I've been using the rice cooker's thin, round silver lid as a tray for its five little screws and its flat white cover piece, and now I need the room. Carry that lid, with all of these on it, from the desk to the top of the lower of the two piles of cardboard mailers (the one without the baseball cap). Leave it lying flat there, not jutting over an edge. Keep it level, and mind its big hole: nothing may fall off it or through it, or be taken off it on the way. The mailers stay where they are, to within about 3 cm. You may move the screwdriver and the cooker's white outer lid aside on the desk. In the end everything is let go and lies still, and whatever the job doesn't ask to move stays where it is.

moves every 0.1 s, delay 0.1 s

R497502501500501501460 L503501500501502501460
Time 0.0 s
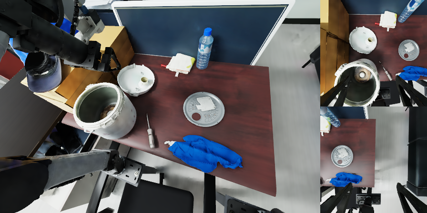C559 R592564278516590541595497470093 L449564327516588544595498469093

R495505501500501502460 L506502501503505501460
R488512503501503506460 L514505502507511504460
R480516504501505508472 L521505503511517505470
R468522507502507512482 L531505505518524508479
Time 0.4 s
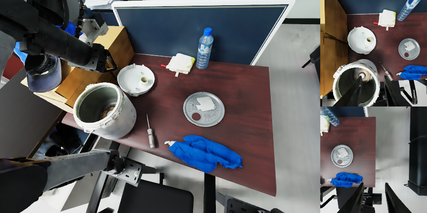C559 R591567279514591539595499468038 L451566327517588544593500464038

R461525509503510515495 L537505509523529509494
R454531511503513519500 L541505512526531510500
R451535513502515522500 L542503515527531510500
R449538515500517523500 L545503517530531510500
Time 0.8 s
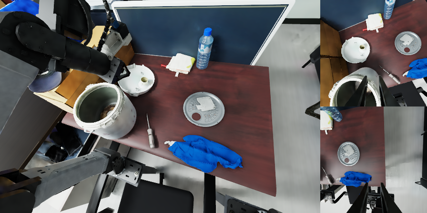C559 R580577280506593537593509463027 L462571325524583550580512441025

R448538517498518523500 L549505517532532510500
R448539518495520522500 L553510515534533511500
R449539519493521522500 L556510514536533511500
R452545521488523521500 L556514511537533511500
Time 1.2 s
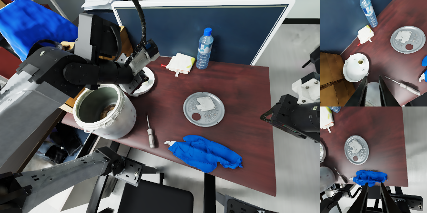C559 R562593284489594531582526449027 L479580326536573557549538421025

R454549522485525520500 L556516509538532511500
R460549523484526518500 L553521504538531511500
R464547522483527515500 L553525501539530512500
R470543521484527513500 L548532496538529513500
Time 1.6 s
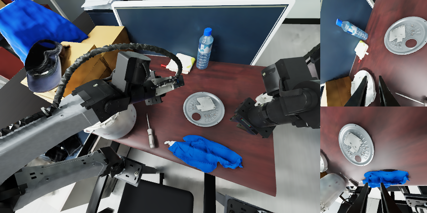C559 R549610289478596518565528429027 L495594323548563561512564424025

R473542520485526511500 L544536493538527514500
R479535517487523509500 L535529493534523512500
R483529514489520507500 L530520494531520509500
R488519510492515505500 L522504500526514504500
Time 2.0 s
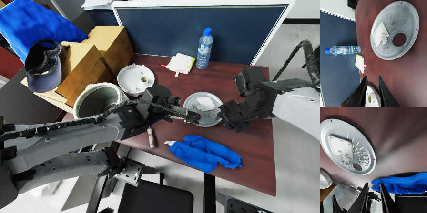C559 R542623294472596510546522414027 L505613317555559560479578442025

R490511508494511503500 L517496502521510500500
R493504505497507502500 L512489505515505498500
R494500503498504501500 L509487505510503497500
R496498502498502501500 L506489503506501497500
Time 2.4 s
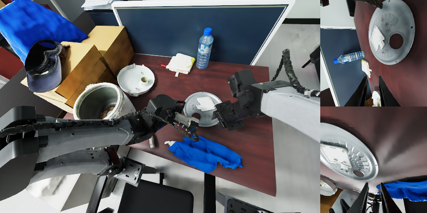C559 R540629297470595508534518408027 L509617315559551562467586461025

R496498500 L504492502504500497500
R496498500 L503494501503500498500
R497499499 L503495501502500498500
R497500497 L502497501
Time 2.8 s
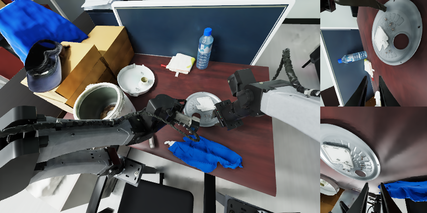C559 R539628298470595509532519407027 L510616316560548564468588464025

R499501496
R499501496
R500500498
hold
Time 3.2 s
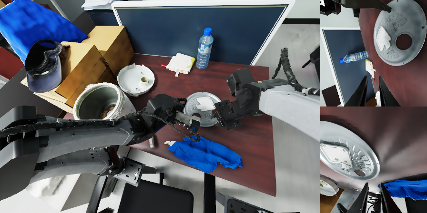C559 R539628298469595507532517407027 L511615316561546564469589465025

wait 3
R501502500
R501505500
R502511501502499499500
R503518501502498499500
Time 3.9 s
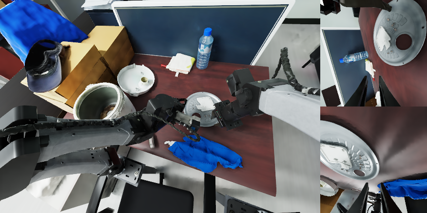C559 R539628297469595507532517407027 L511615316561546564469589465025

R503524500502498499500
R503527499
R503522500
R503516501503498499500
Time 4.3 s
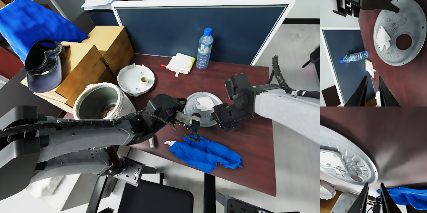C559 R539634297470595506533516407027 L511615316561546564469589465025

R503510502503499499500
R503507501502499499500
R503506500
R503506498
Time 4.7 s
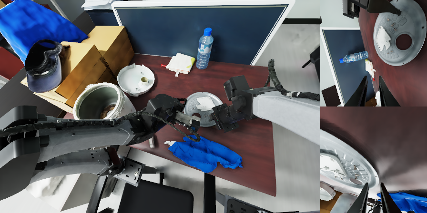C559 R539636298469595508533518407027 L511615316561546564469589465025

R503505498
R503505498
R503504498
R503503498
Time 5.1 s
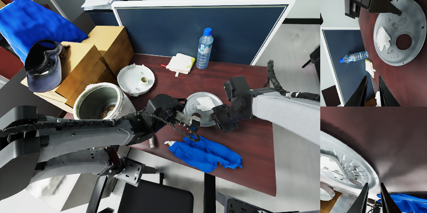C559 R539637298469595508533518408027 L511615316561546564469589465025

R502502499
hold
hold
hold
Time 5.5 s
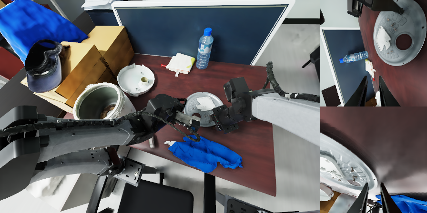C559 R539637297469595508534518408027 L511615316561546564469589465025

hold
R500500500500500499494
R500501500500500499494
R501501500500500499489
R501501500500500500489
R501501500500500500491
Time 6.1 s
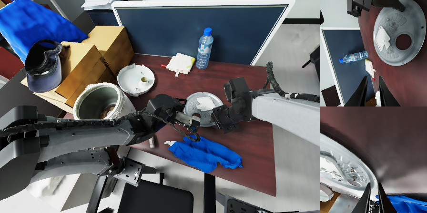C559 R539637297470595508534518408015 L511615316561547564469588465025

R500501500500500500494
R500501500500500500495
R500501499500500500495
R500499499500500500504
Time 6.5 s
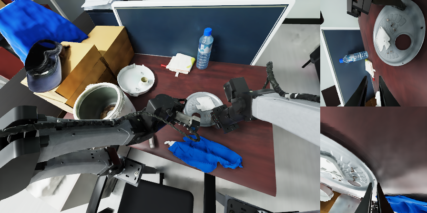C559 R539637298470595508534519408012 L511615316561547564469588465025

R500497499499500501500
R500493499
R499488499499500503500
R499485501499500504500
R498483503498500504500
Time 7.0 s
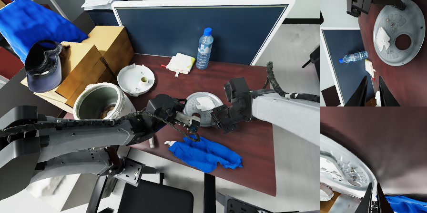C559 R539637298470595508535519408012 L511615316561547564469588465025

R497483509499500504500
R496485514499500503500
R495489518500500503500 L500502499
R494492520 L500504499
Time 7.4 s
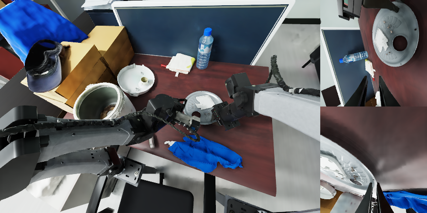C559 R539634300469595507534518408011 L510615316561547564469588465025

R495493520 L501511499
R495493520 L502514499
R495494520 L504515499
R495494519 L505512500503499496500
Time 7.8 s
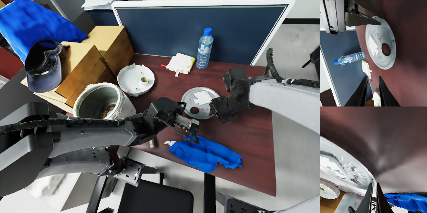C559 R539634307468594508534519408011 L510621315559551562465586463025

R495494518 L507508502504499495500
R496494516 L507505503504498494500
R497494511 L507499505504498494500
R497494507 L506495505504498493500
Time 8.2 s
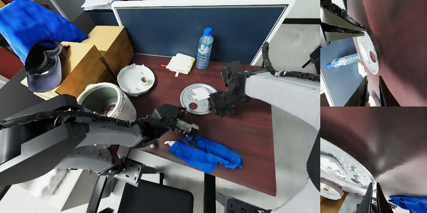C559 R538634313467594508534520408010 L510629313559552562464585463025

R497495503 L506491505504499494500
R498495502 L504491504503499495500
R498495502 L504491504503499496500
R498495501 L503492504503499496500
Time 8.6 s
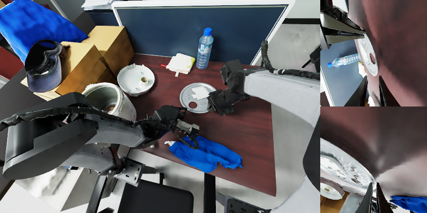C559 R538634314467594508534520408010 L511629314560550563466587464025

R498495501 L503493503502499497500
R498495501 L502494503502499497500
R498496501 L502495503
R498497501 L501496502
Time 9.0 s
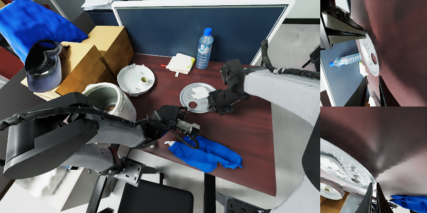C559 R538634314467594507534519408010 L511629314560548563467588464025

R498497501 L501498501
R499498501
R499498502
R499499502
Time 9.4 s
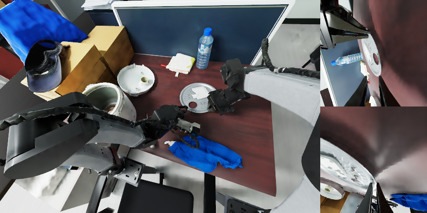C559 R538633314467594506533518407010 L511627315561546565469589465025

R499499502
R499499502
R499499502
R499499502
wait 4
L500502500
L500503500499499500500
R500498501 L502507501498498498500
R500497500 L504509501498496496500
R500497500 L505511502498495494500
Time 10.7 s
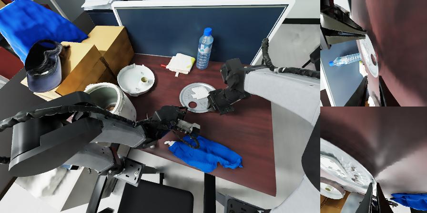C559 R538633314467594507533518407010 L511630314560548564469588463025

R500497500 L507509504498495492500
R500498500 L509503508499495492500
R500498500 L510498510500496492500
L514493514501497493500
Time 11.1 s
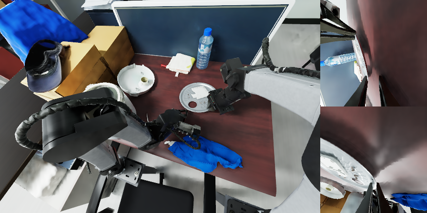C559 R538633314467594507533519407010 L512636314558549565473587459025

L515493516501498495500
L515493517501499496500
L513494517501499497500
L509497514
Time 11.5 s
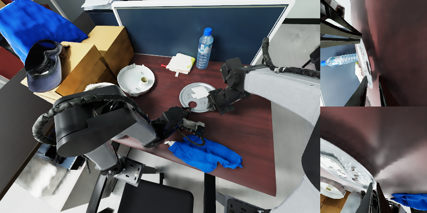C559 R538633314467594507533519407010 L516635317559546566477588459025

L507498511
L504498507
L503498506
L502498505
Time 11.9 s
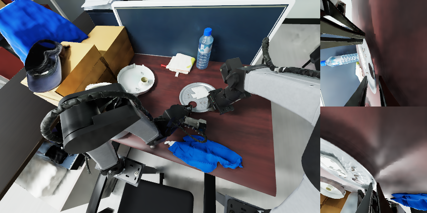C559 R538633314467594507533519407010 L518635319559545567478589459025

L502498505
L502498505
L502498505
L502499503
hold
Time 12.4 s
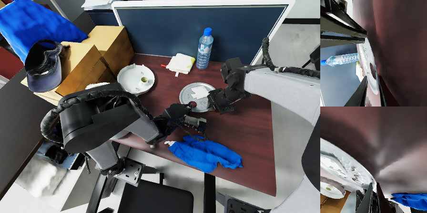C559 R538633314467594507533519407010 L518634321559545567479589459025

hold
hold
hold
hold
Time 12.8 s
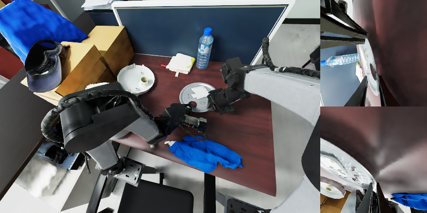C559 R538633314467594507533519407010 L519634321560545567479589459025

L499501500500500500491
L499502499500500500491
L499503499500500500492
hold
L500500499501500499491
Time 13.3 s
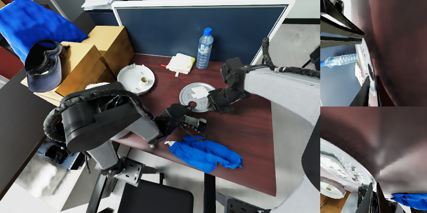C559 R538633314467594507533519407010 L518635320559546566478588459015

L500500499501500499493
hold
hold
L500499499502500499495
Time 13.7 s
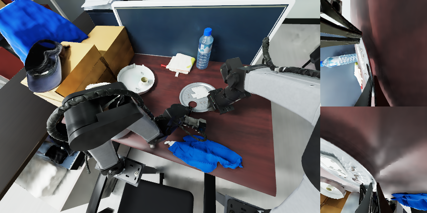C559 R538633314467594507533519407010 L518636320559546566477588458006

L500498499502500499495
L499499498502500500495
L499499498501500500495
L499500499501500500495
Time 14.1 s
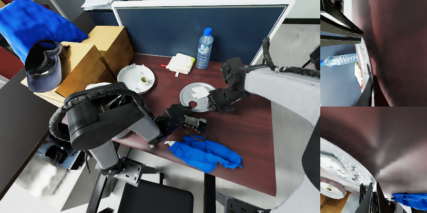C559 R538632314467594507532518407010 L518636320559545566479589458005

L498500499
hold
hold
hold
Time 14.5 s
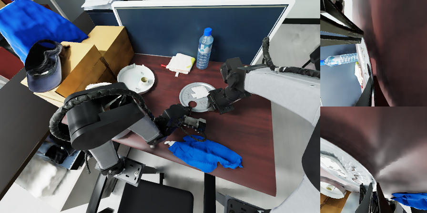C559 R537632314466594507532519407010 L518636320560545567480589459005

hold
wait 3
R501500499500499500519
R501500499500499500519
R501500500500500500512
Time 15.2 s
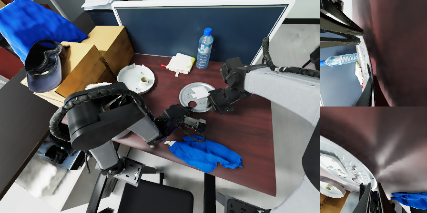C559 R537632314466594507534519408022 L518636320559545567478589460005

L502498501
R502497501 L502498501
R503493500 L502498501
R507482499 L502498502
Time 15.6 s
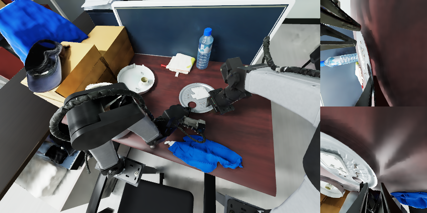C559 R537632314466594506534518408028 L517636320559545567477589460005

R510470499 L502498502
R517462498 L501497502
R523460495 L501495502500500499496
R533468486 L500491503502500500496
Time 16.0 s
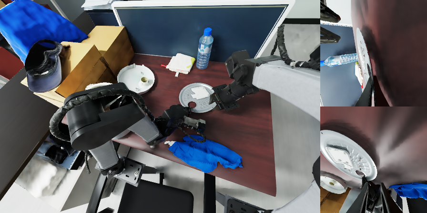C559 R540623313467594508534520408028 L518636320559545567478589460005

R538475480 L500486503504500500496
R544480475497499500500 L500479504506500501496
R547481474497498500500 L499472506508500501496
R541483476498498500500 L500469506509500500496
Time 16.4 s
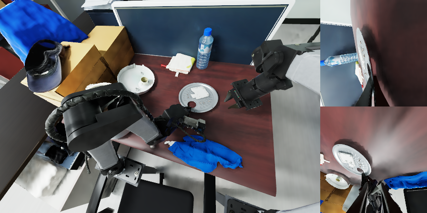C559 R554614308467594509532520407028 L517635320558545567477589460005

R535484480499497501500 L500470506509500500496
R523488486499497501500 L500477505508500501496
R514491491500496501500 L500482504507501501496
R505495495500497501500 L501485503505501500496
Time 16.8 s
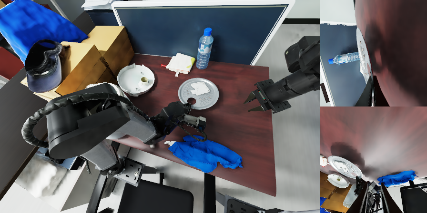C559 R566610302467594508531519407028 L517630321558542570476591465005

R502497497 L502486502504501499496
R500497500 L502486502504501499496
R500498501 L502485503504501498496
R500498501 L502485503504501498496
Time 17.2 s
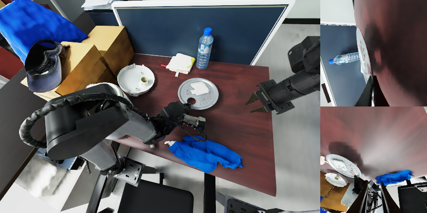C559 R567609301467594506534518408028 L517630321558542570475591466005

R500498502 L502487503504500498496
R500498502 L502492502
R500499502 L501496501
L501497501
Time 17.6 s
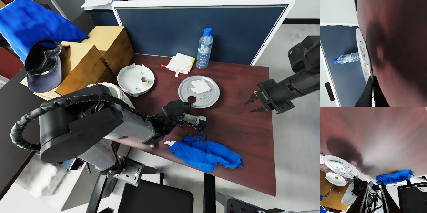C559 R566609302466594507534519408028 L517627322558540571475592468005

L501497501
L501497501
L501497501
L501498500
hold
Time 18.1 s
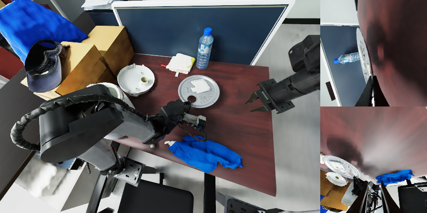C559 R566609302466594507534519408028 L517626322558539571476592469005

hold
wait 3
L499498501
L497494503
L491484507499500500496
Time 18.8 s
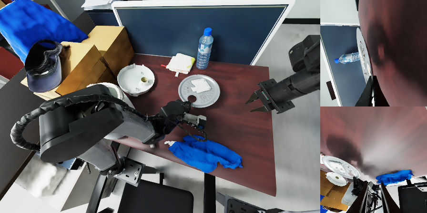C559 R566609302466594507534519408028 L517626322558538572477592470005

L487477510497500501496
L479467515496497502496
L475462517495496504496
L470458520494492505496
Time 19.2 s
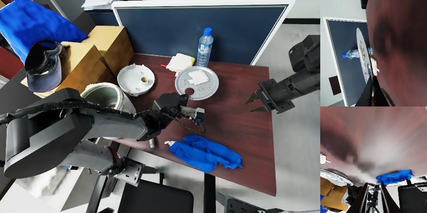C559 R566609302466594507534519408028 L514616325558535574481594471005

L466456523493488507496
L460461528492482508496
L455466533491477508496
L448477540490471508496
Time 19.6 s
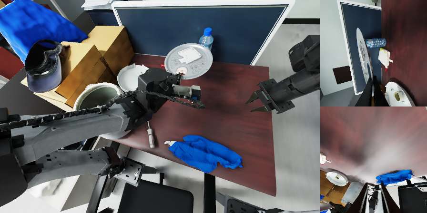C559 R566609302466594507534519408028 L506590336548531582489595471005

L445484544490467507496
L444493549490465506496
L446501552490463505496
L444510554491463505496
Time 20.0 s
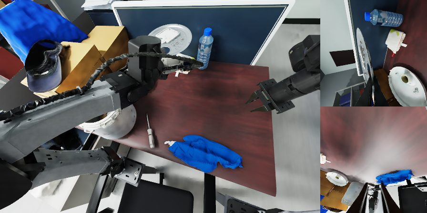C559 R566609302466594507534519408028 L494578349525533591497594467005

L442512554492462504496
L437512553494462503496
L433511553495462502496
L428512550495464501496
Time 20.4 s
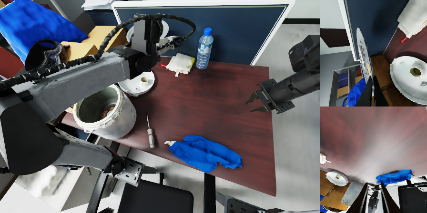C559 R566609302466594507534519408028 L477577371486537592510593464005

L424513547495466502496
L421516541495470502496
L420519536495473502496
L419522531494479502496
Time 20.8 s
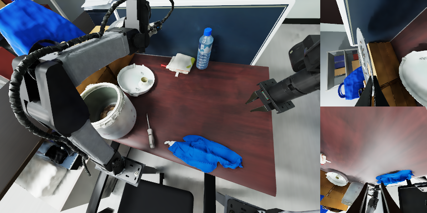C559 R566609302466594507534519408028 L455577388458537583522593470005

L419522528494483502496
L425521524494489502496
L434519522495494501496
L450517520496499501496
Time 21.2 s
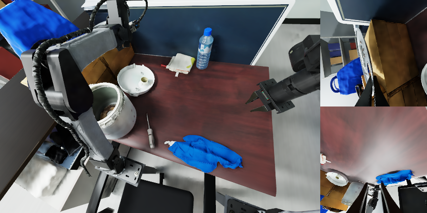C559 R566609302466594507534519408028 L428580397442538572527592473005

L461515519497502500496
L475513517497503500496
L483511514497503500496
L491510510497503500496
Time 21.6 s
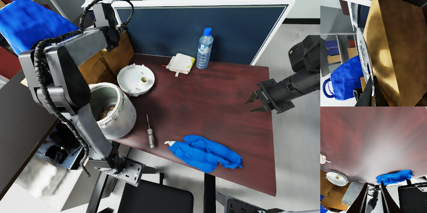C559 R566609302466594507534519408028 L415582401440539570527592472005

L496510507497503500496
L497511506497502500496
L496511505
L496511504
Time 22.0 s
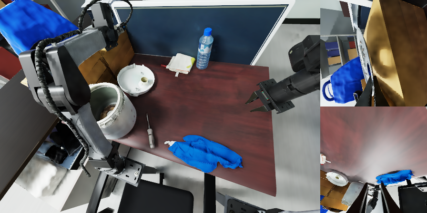C559 R566609302466594507534519408028 L415582402442539571527592472005

L495511504
L496510503
L497507502
L499503500
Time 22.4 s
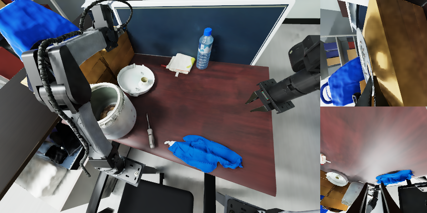C559 R566609302466594507534519408028 L414585403442540571526592470005

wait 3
L499500499
L499501499
L497502500499499499496
L495504500
L493507501499498497496
L493512500498498497496
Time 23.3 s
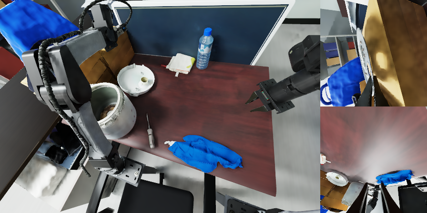C559 R566609302466594507534519408028 L413584404442540571527592470005

L495515500498498497496
L497516500497499497496
L499514499498499497496
L499512499498499497496
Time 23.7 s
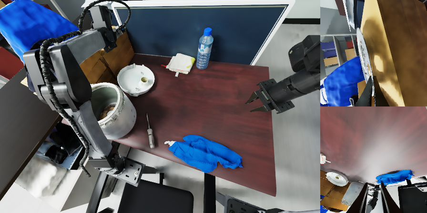C559 R566609302466594507534519408028 L412587404442542570528591469005

L499508499
L499507499
L499507499
L499506499
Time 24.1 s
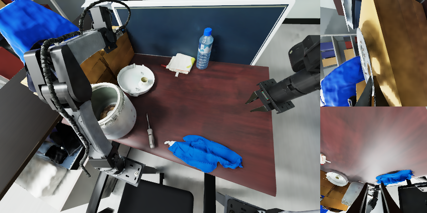C559 R566609302466594507534519408028 L412588404442543569530590468005

L499506499
L500504499
L500503500
hold
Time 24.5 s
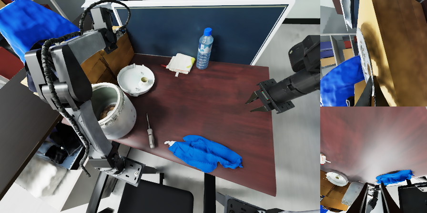C559 R566609302466594507534519408028 L412589404442544569531590468005

hold
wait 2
L500499500500500500514
L499498501500500500506
L498497502498500499510
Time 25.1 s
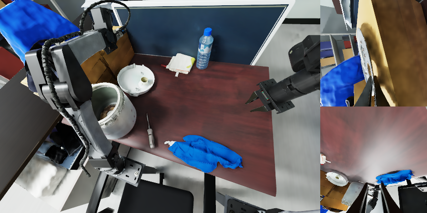C559 R566609302466594507534519408028 L411589404442544568531590468010

L498497502496500497500
L498500500494501496500
L499505498492501495500
L501510495490501494500
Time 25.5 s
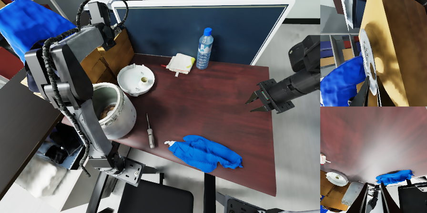C559 R566609302466594507534519408028 L411586406443546568533589468016

L503512494490501494500
L506513489490501494500
L509512485490501494500
L512510482491501495500
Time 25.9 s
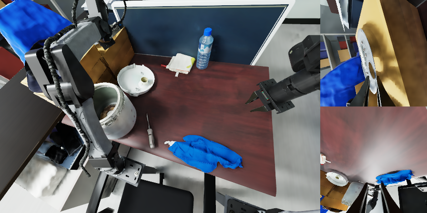C559 R566609302466594507534519408028 L411586405446553565537585463016

L516506481493501496500
L516502482495501497500
L515498482497501498500
L513495484
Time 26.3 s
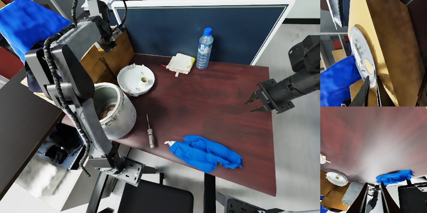C559 R566609302466594507534519408028 L412590402447558562541581458016

L510494486
L507494488
L506495489
L506495489
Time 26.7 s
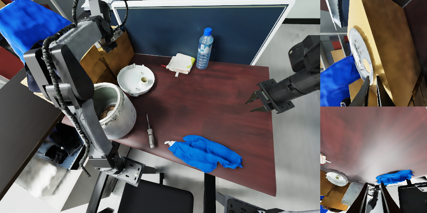C559 R566609302466594507534519408028 L414590401448559561541581458016

L506494489
L505494491
L504495495
L502500498
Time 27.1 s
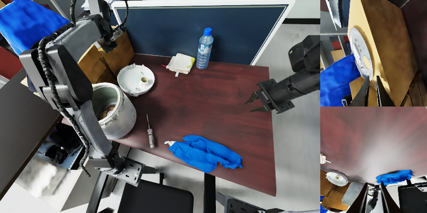C559 R566609302466594507534519408028 L415588399448559561541580457016

L500503499
L500504500
L500502501
hold
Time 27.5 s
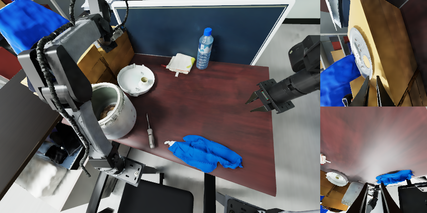C559 R566609302466594507534519408028 L416588398448560561541580456016

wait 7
L501499499
L503497497
L509491490
L513484484
L519473474500501501500
L522462467
L523454462501503501500
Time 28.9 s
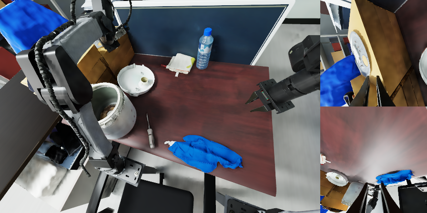C559 R566609302466594507534519408028 L420587396449561561540579455016

L523452460501504502500
L521456460499504502500
L519461461498504503500
L516469467497503503500
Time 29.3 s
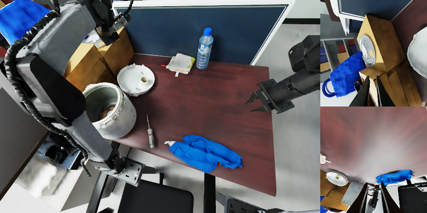C559 R566609302466594507534519408028 L430570384453558566537581455016

L512471472498503502500
L506475478
L502480482
L499485487
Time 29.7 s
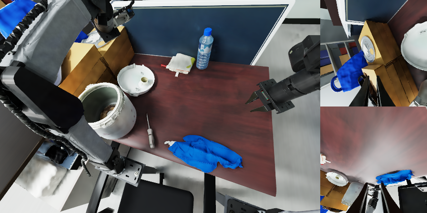C559 R566609302466594507534519408028 L436563378455559567534580451016

L498489491
L497491494
L497490495
L497489496
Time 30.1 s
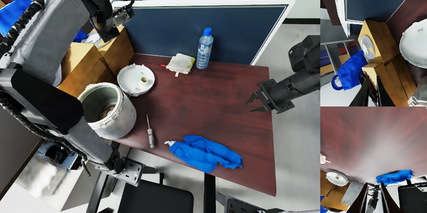C559 R566609302466594507534519408028 L436563376455560566534580450016

L497489496
L497490497
L498493497
L499496498
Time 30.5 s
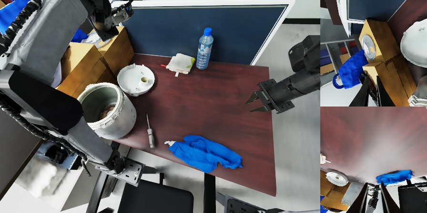C559 R566609302466594507534519408028 L436561376454559566534580451016

hold
hold
L500502501
L500502501
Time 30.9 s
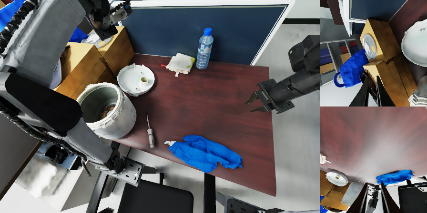C559 R566609302466594507534519408028 L435559375454559567534581452016

hold
hold
hold
hold
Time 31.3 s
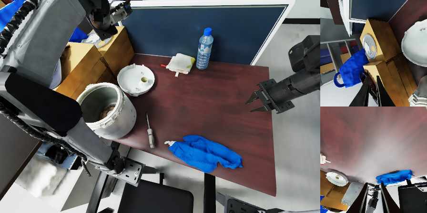C559 R566609302466594507534519408028 L435559375454559567534581452016

hold
hold
hold
hold
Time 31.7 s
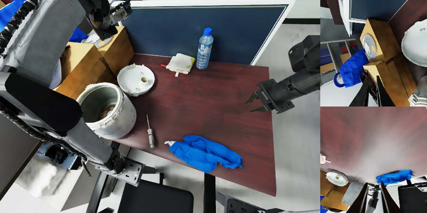C559 R566609302466594507534519408028 L435559375454559567534581452016

hold
hold
hold
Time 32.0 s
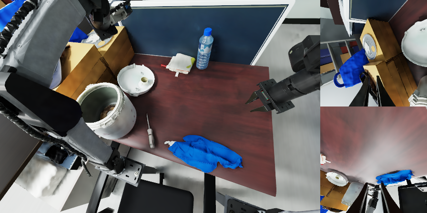C559 R566609302466594507534519408028 L435559375454559567534581452016

hold
hold
hold
hold
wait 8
done
